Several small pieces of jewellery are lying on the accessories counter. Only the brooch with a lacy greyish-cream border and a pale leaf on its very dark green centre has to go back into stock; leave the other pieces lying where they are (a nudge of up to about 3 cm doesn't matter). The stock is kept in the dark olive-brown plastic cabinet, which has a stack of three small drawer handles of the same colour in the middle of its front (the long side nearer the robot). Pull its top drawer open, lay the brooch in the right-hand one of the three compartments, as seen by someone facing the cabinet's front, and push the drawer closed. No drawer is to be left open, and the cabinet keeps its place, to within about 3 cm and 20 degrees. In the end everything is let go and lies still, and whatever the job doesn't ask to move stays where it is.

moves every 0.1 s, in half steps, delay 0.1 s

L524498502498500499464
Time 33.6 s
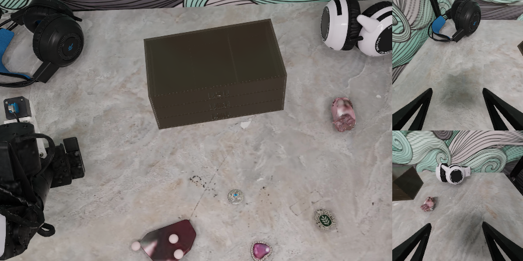C558 R582655344487540591599505512089 L424664349477556579597508522089

L548494505498502499464
L583488509497502498481
L598478518498496496500
L613470524498492496500
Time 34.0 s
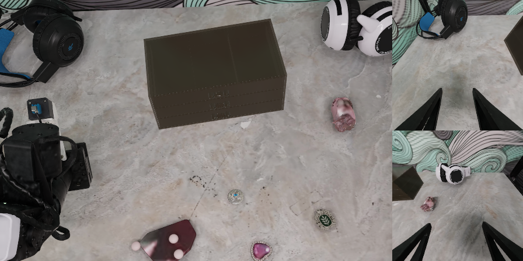C558 R582655344487540591599505512089 L436665349484559579599507515053

L619474523496490495500
L618480515493486496500
L615484513492486498500
L614484511491486499500
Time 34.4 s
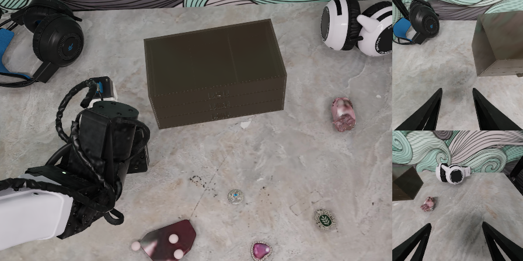C558 R582655344487540591599505512089 L461660353490561578599503510053

L614484511491486499500
L611484511493486500500
L610484510492486502500
L590488508492486502500
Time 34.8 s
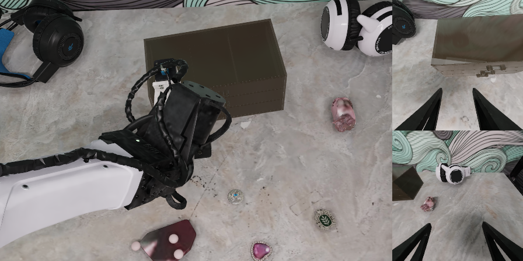C558 R582655344487540591599505512089 L485658355494565576600500509053

L572488507493488505500
L538494501494488506500
L520496502496488507500
L497498501499490509500
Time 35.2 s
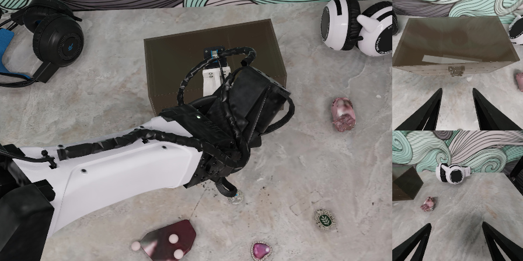C558 R582655344487540591599505512089 L501657356495568573600498509053

L489496503501490510500
L485492505502492508500
L487492506503492506500
L489490507503492506500
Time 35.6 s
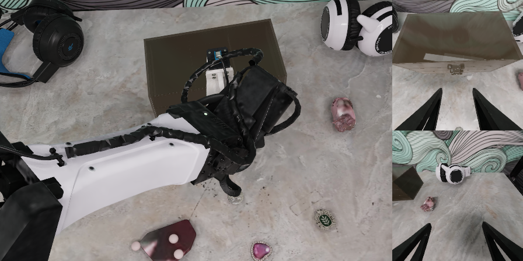C558 R582655344487540591599505512089 L501657356493569572599499511053

L491490508506492506500
L492492507504494505500
L494496503502496504500
L497498501
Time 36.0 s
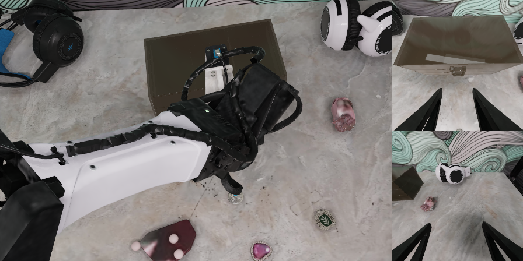C558 R582655344487540591599505512089 L500656357490568573599501513053

hold
hold
hold
hold
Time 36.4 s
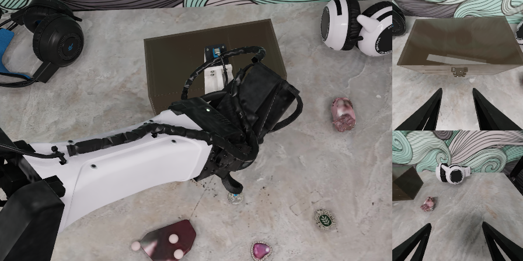C558 R582655344487540591599505512089 L500656357488567573599502514053

R482502487494498499462 L502504517
R465504473488496497462 L501508535
R439504450478494494479 L500508539
R420502435473492491500 L495506536
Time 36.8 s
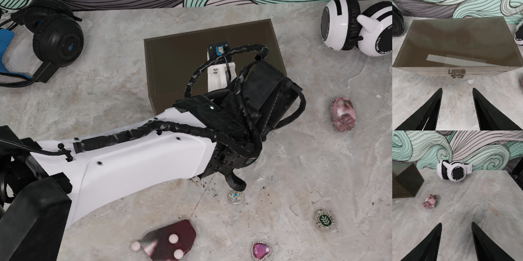C558 R579655341486543589599504514051 L501657359488567573599502514053

R405512420462492490500 L495502529
R404528407452496486500 L500498528
R407536402446498485500 L504498525
R412526405447500483500 L504500525
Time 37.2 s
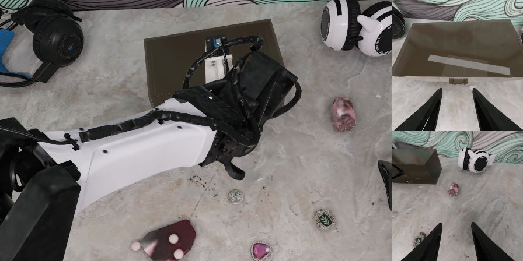C558 R560655329479557579597502525051 L499657363486567573599503516053

R419516412452504484500 L502500520
R424512412454504483500 L504502514
R444526428456506484500 L504502509499504495500
R465542445459508483500 L508502507499504495500
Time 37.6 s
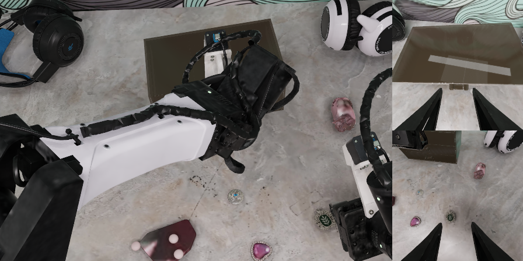C558 R542657316478575563595502532051 L499657365486567573599503516053

R491548467467510485500 L508502507499504495500
R501538482478506490500 L507502508499504495500
R502514497491506495500 L505500507499504495500
R498498503 L503500506
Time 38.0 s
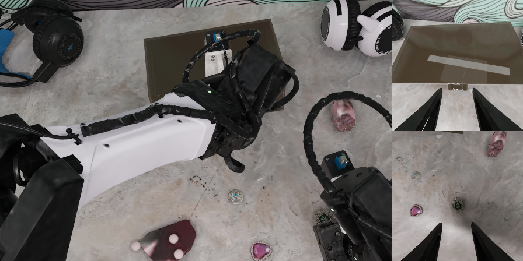C558 R540665310485586549595500530051 L499657365487567573599503515053

R495492504 L503498502
R495490504 L504498500
R495490504
R495490504
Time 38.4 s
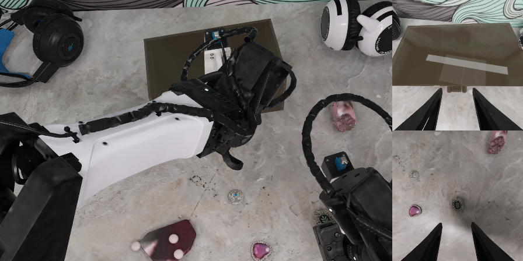C558 R540665310485586549596500529051 L500657366489568573599501514053

R497492505
R498496503
hold
hold
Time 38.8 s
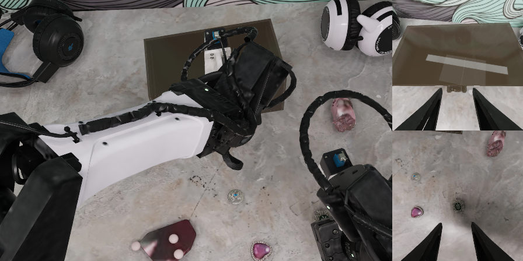C558 R539664310485586549596500529051 L500657366489568573599501514053

hold
hold
hold
R498514511
R496530519
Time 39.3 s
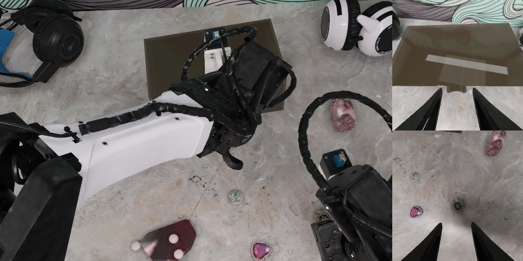C558 R539665310486586549596499528051 L500657366489568573599501514053

R496542528
R493544533
R496536530504498505500
R496528523504496505500
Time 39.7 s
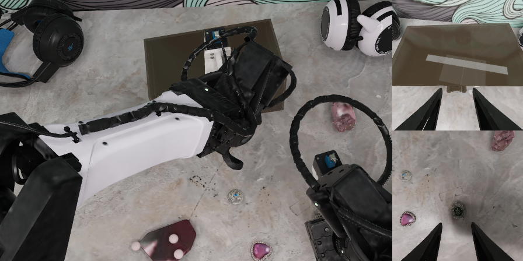C558 R539671313488587548596498528051 L500657366489568573599501514053

R497522517502496504500
R498522511
R500524507
R500520507
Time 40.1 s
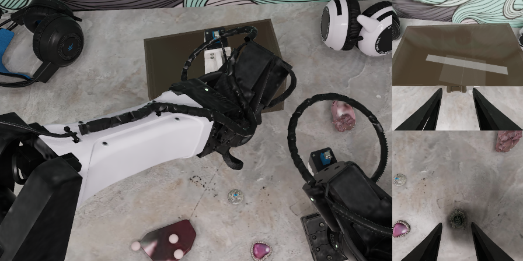C558 R538674316488586549596498528051 L500657366489568573599501514053

R500516504
R501512503
R503508499
R503508499
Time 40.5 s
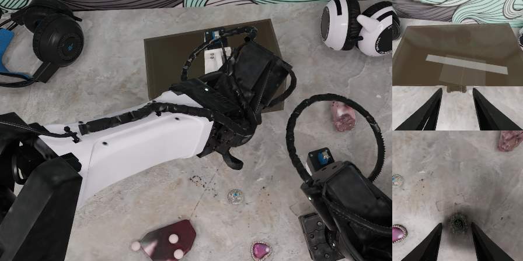C558 R537675317487586549596498528051 L500657366489568573599501514053

R504508498
R504508498
R505508496
R506510494
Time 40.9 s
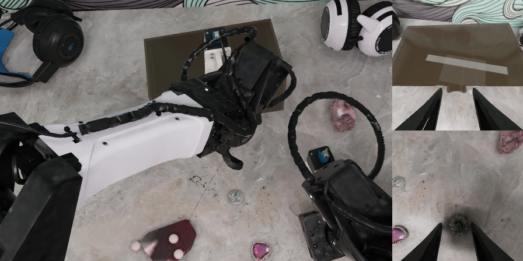C558 R537675318486586549596499528051 L500657366489568573599501514053

R504508493
R502504497
hold
hold
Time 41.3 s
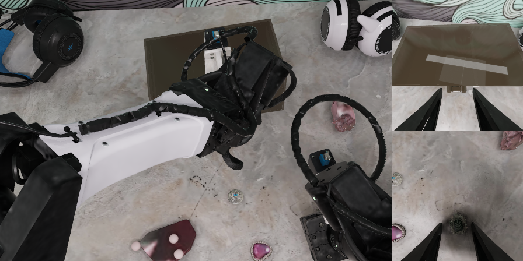C558 R538676317486586549596500529051 L500657366489568573599501514053

hold
R502500501500500500473 L498500499502500501475
R503500499500500500473 L498500499502500501475
R502500501500500500485 L498500499500500500486
L500500500500500500494
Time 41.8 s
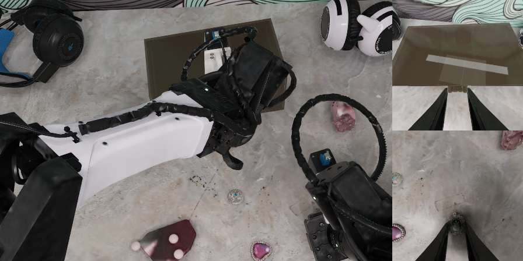C558 R538676317486586549596500529028 L500657366489568573599501514034

L500500500500500500494
L500500500500500500494
R505476503500502500506 L501500491500500500504
R511450509 L501500482
R522416529500506500500 L502496464
R525384552503506502500 L504494445
R530372584503506502500 L507494428
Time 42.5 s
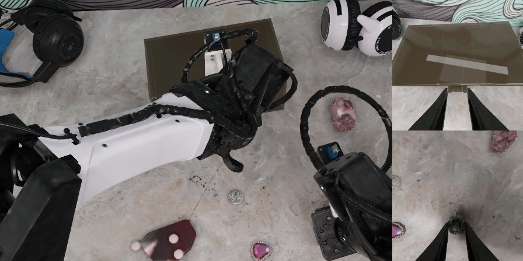C558 R541671319487587548596499527028 L500657364489568573599501514034

R538382594 L508492422
R540406586497500498500 L508494422
R536430569493498496500 L507494421
R523458541489496496500 L504496433
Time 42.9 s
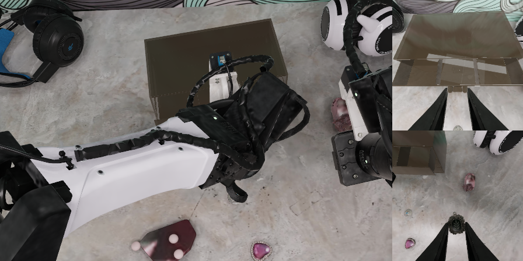C558 R547652337489584554598500520028 L502657353489568573599501514034

R513468526490496497500 L503498446
R503478511494496499500 L500498468
R499484502 L498498480
R496486500 L496498486
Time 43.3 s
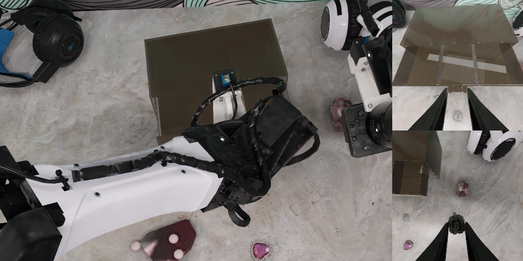C558 R550649342490586550598499521028 L503657346489568573599501514034

R495484501 L496498486
R495482504 L495498488
R494482506 L497498489
R494484506 L496498491
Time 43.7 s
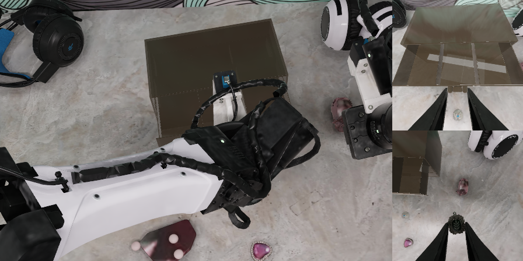C558 R550649342490587549598499521028 L503657346489568573599501514034

R496490502 L498498496
L497498498
L497498501
L497498501
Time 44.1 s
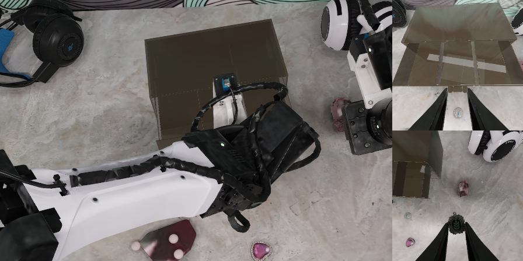C558 R550647342489586549598500522028 L503657345489568573599501514034

L497498501
hold
hold
L497498501
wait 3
L498498499500500500519
L498498499500500500518
L498500499500500500512
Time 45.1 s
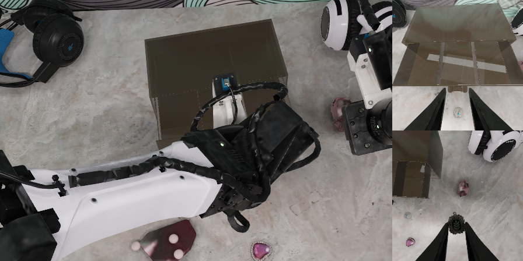C558 R550647342489586549598500522028 L503657345489567573599501514046

L498508499
L498514499
L498514499
L501508478
L504502456
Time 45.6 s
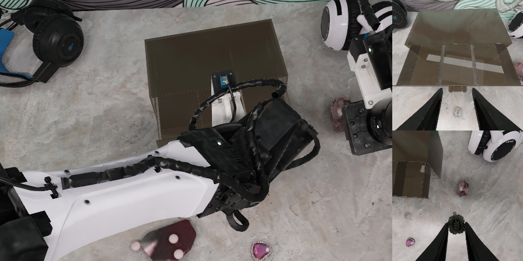C558 R550647342489586549598500522028 L503656345490567574599500514052

R479496509 L477492436498504503500
R458492517500502500500 L449478429500508500500
R423490529500504500500 L406466439502510497500
R401498531497508498500 L387462455503514495500
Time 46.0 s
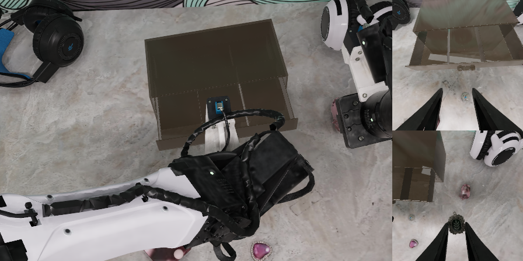C558 R546644345488585551597501523028 L497657334490568572599504510052

R391502532495514497500 L386470466504518493500
R393502533493518496500 L395478469501522494500
R411506529493520496500 L423484474500524493500
R430512524494520494500 L443486479499526495500
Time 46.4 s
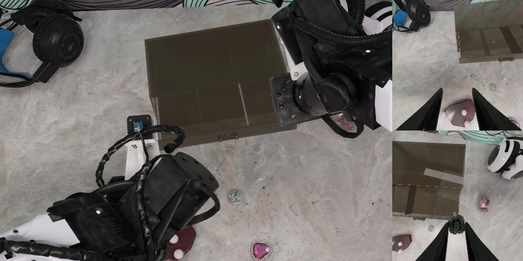C558 R525642352486584552597502522028 L473652326492567574600504507052

R466528515492518493500 L469490486499524495500
R491540511493514492500 L484496491498522496500
R508538502493512492500 L505500496498518496500
R512528500495508493500 L516502500496514495500
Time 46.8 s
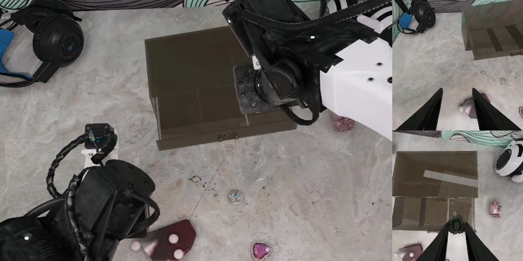C558 R516643356489585551598502518028 L464650323497566575600504501052

R510516499497508494500 L521502503497510494500
R508512498499506495500 L519500504498508492500
R508514498499506495500 L518500506500508493500
R508516498497506494500 L518500506500508493500
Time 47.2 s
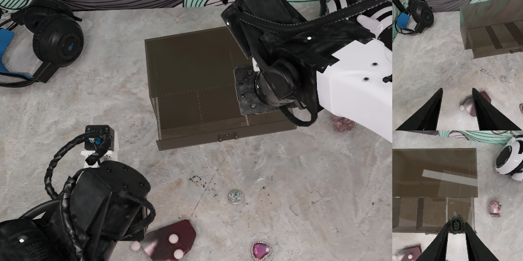C558 R517644356490585551599502516028 L464650322499567574600504498052

R506516497496504495500 L515498506500506493500
R505514496 L511498504
R502506497 L507500504
L503498502
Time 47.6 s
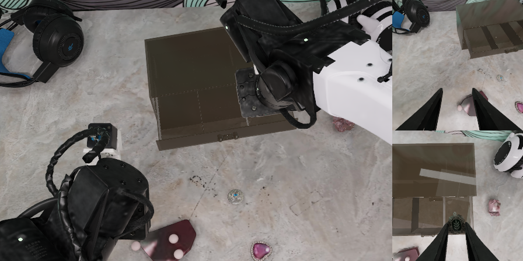C558 R518646356493586550599500514028 L466650323503568574600501496052

hold
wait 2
R498516503
R499534509
R499550513
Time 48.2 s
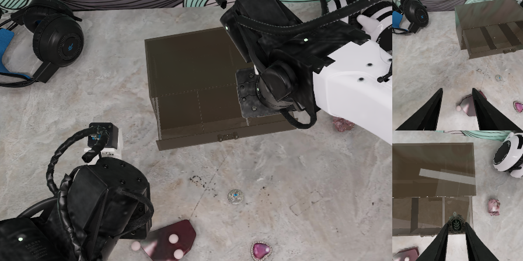C558 R518646356493586550599500514028 L466650323503568574600500495052

R501564514
R503560511
R503548511
R502534513
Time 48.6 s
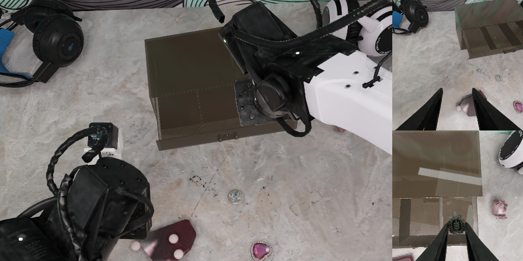C558 R517653357494587549599499514028 L466650323503568574600500495052

R501532510
R503528506
R505526503
R505520503
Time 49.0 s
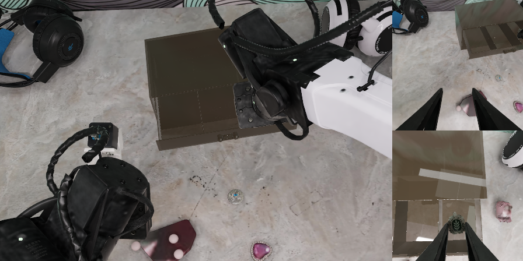C558 R517656358493586550599500514028 L466650323503568574600500495052

R505518503
R506516501
R503510502
R503504502
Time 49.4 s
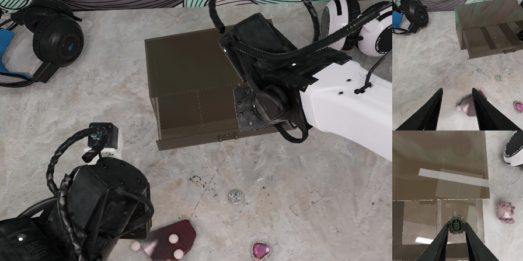C558 R517658358494586550599499514028 L466650323503568574600500495052

hold
hold
hold
hold
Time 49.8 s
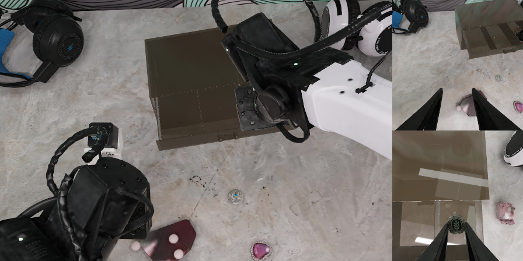C558 R517658358493586550599500514028 L466650323503568574600500495052

R500500500500498500514
R501500498500500500507
hold
hold
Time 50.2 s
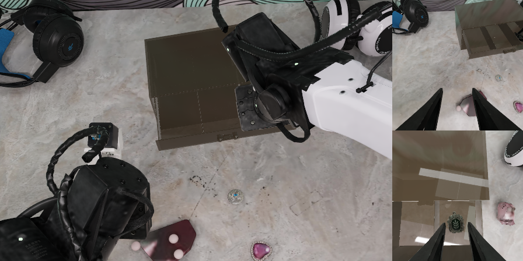C558 R518658358493586550599500515037 L466650323503568574600500495052

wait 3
R500474496
R502448492
R503414488
R504380486
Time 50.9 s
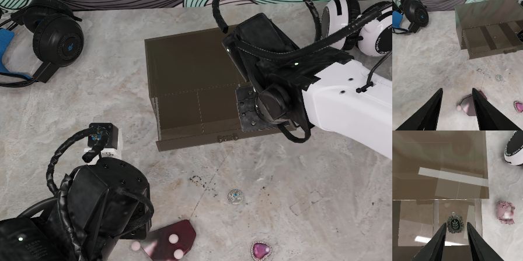C558 R518658358494587549599499515035 L466650323503568573600501495052

R484376460
R469390429505500503500
R449422396
R437450381
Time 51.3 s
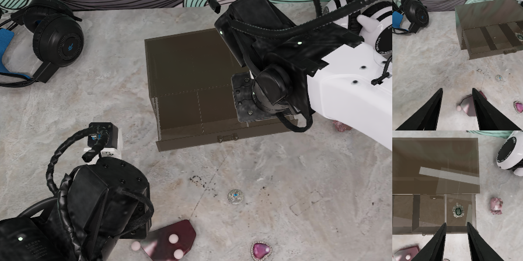C558 R515645353493587549599500516035 L466650323503568574600501495052

R452506403
R469546434503508499500
R484566479504512500500
R488568509510512503500
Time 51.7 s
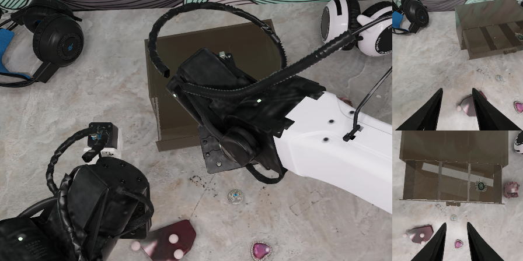C558 R506650336493589546598498519035 L466650323503568574600501495052

R483548525513510505500
R485546521510506503500
R488524516508504502500
R490504513508504502500
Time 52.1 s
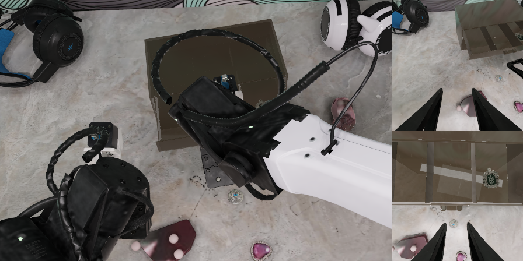C558 R505660337494588547599499516035 L466650323503568574600501495052

R492494509508504502500
R496496507506504501500
R498496503505504499500
hold
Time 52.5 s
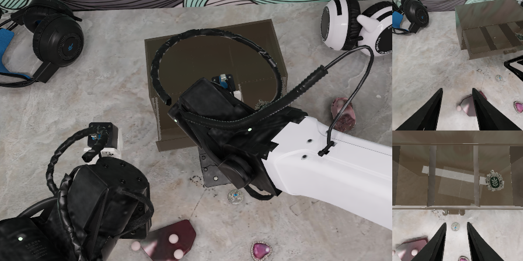C558 R504660338492587549599500516035 L466650323503568574600501495052

hold
hold
hold
hold
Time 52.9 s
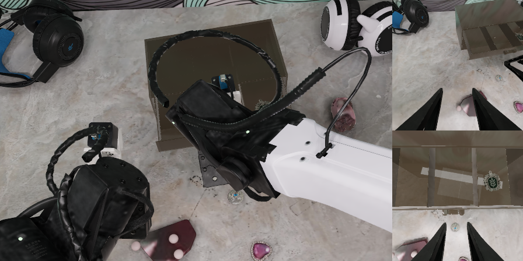C558 R504660338494586550599499515035 L466650323503568574600501495052

hold
hold
R494500518500500500523
R490500533499500502523
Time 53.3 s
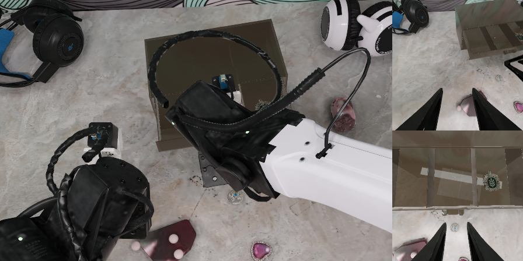C558 R504660338494586551599498514040 L466650323503568574600501495052

R484496555499498502513
R485488565
R491484576
R496486579
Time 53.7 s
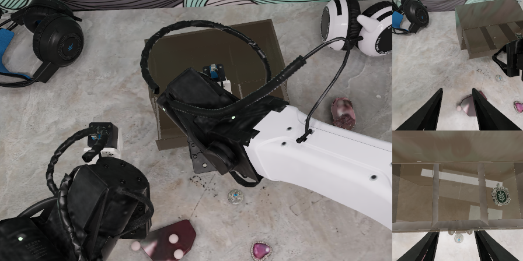C558 R501661346494586551599499513058 L466650323503568574600501495052

R494486582
R494486582
R496486567
R498488555
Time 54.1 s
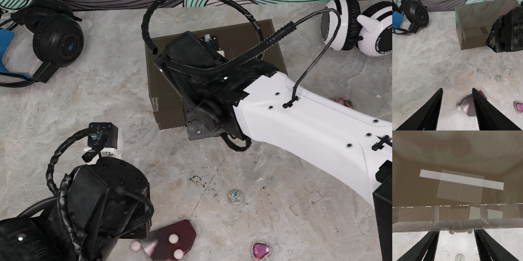C558 R498660359494585552599499513058 L466650323503568574600501495052

R501490538496496500500
R501490531
R505492519
R507492511
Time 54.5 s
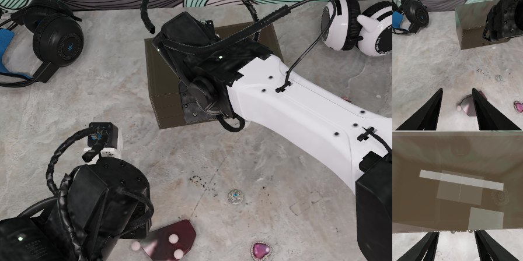C558 R497660365495586551599498513058 L466650323503568574600501495052

R507492511
R507490511
R509480489
R515468467
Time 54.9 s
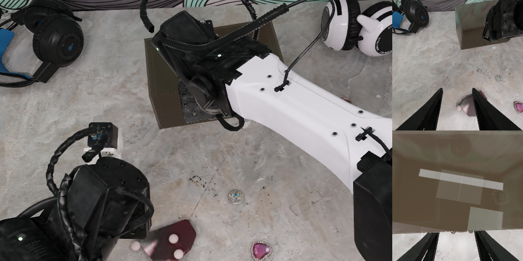C558 R497660365495586550599498513058 L466650323503568574600501495052

R515440453
R510394450503498506500
R498372467508498509500
R497386466507498508500
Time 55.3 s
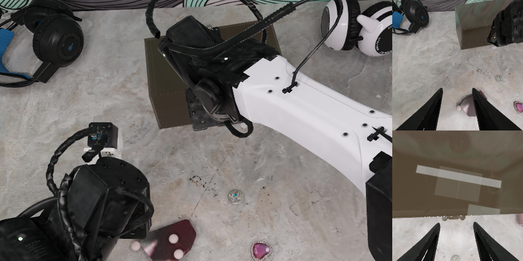C558 R501658360497588548599496514058 L466650323503568574600501495052

R497422473504498505500
R499448481
R501456487
R501454491504500505500
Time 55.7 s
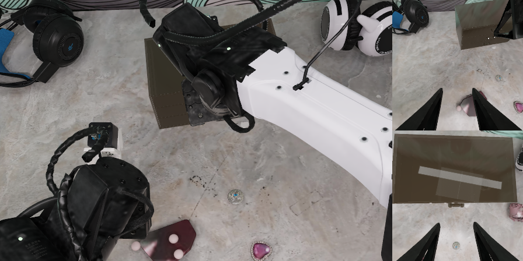C558 R500652358496588548599497515058 L466650323503568574600501495052

R497454494506500506500
R497452494505500507500
R496454495506500506500
R497462498506500506500
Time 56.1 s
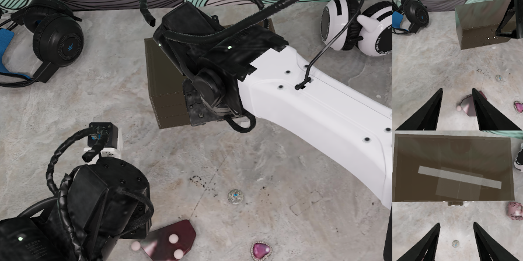C558 R501650357496588548599497515058 L466650323503568574600501495052

R497478498
hold
R500510500
R500512500
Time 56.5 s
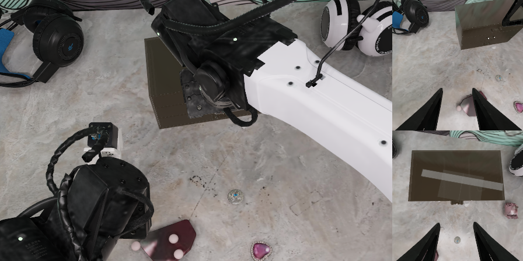C558 R500644357493586551599499515058 L466650323503568574600501495052

R500512500
R500512500
R500512500
R500512500
R500512500
R500512500
R500512500
R500512500
R500512500
R500510500
R500508500
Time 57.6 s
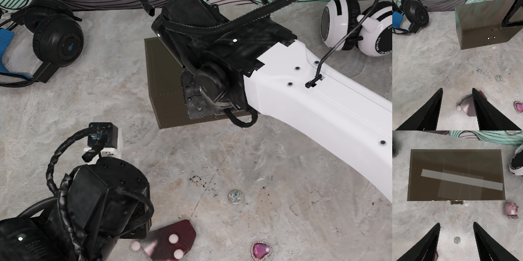C558 R500645357493586551599499515058 L466650323503568574600501495052

R500506500
R500506500
R499504502
R500504500
R500504500
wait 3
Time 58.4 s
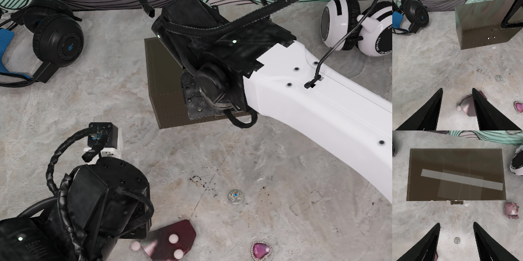C558 R500645357493586550599499515058 L466650323503568574600501495052

hold
hold
hold
hold
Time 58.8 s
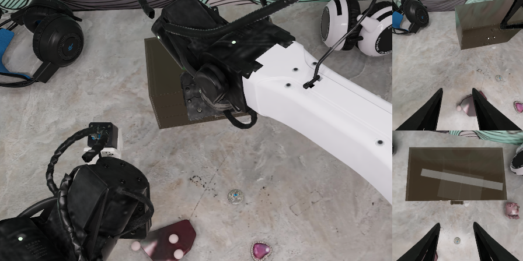C558 R500646357494586550599499515058 L466650323503568574600501495052

hold
hold
hold
hold
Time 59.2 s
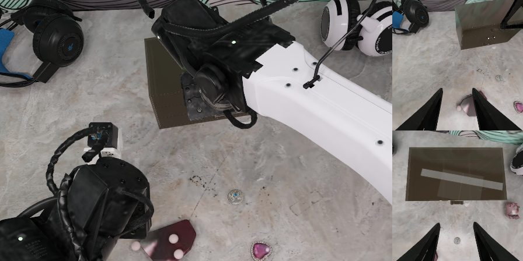C558 R500646357494586550599499515058 L466650323503568574600501495052

done
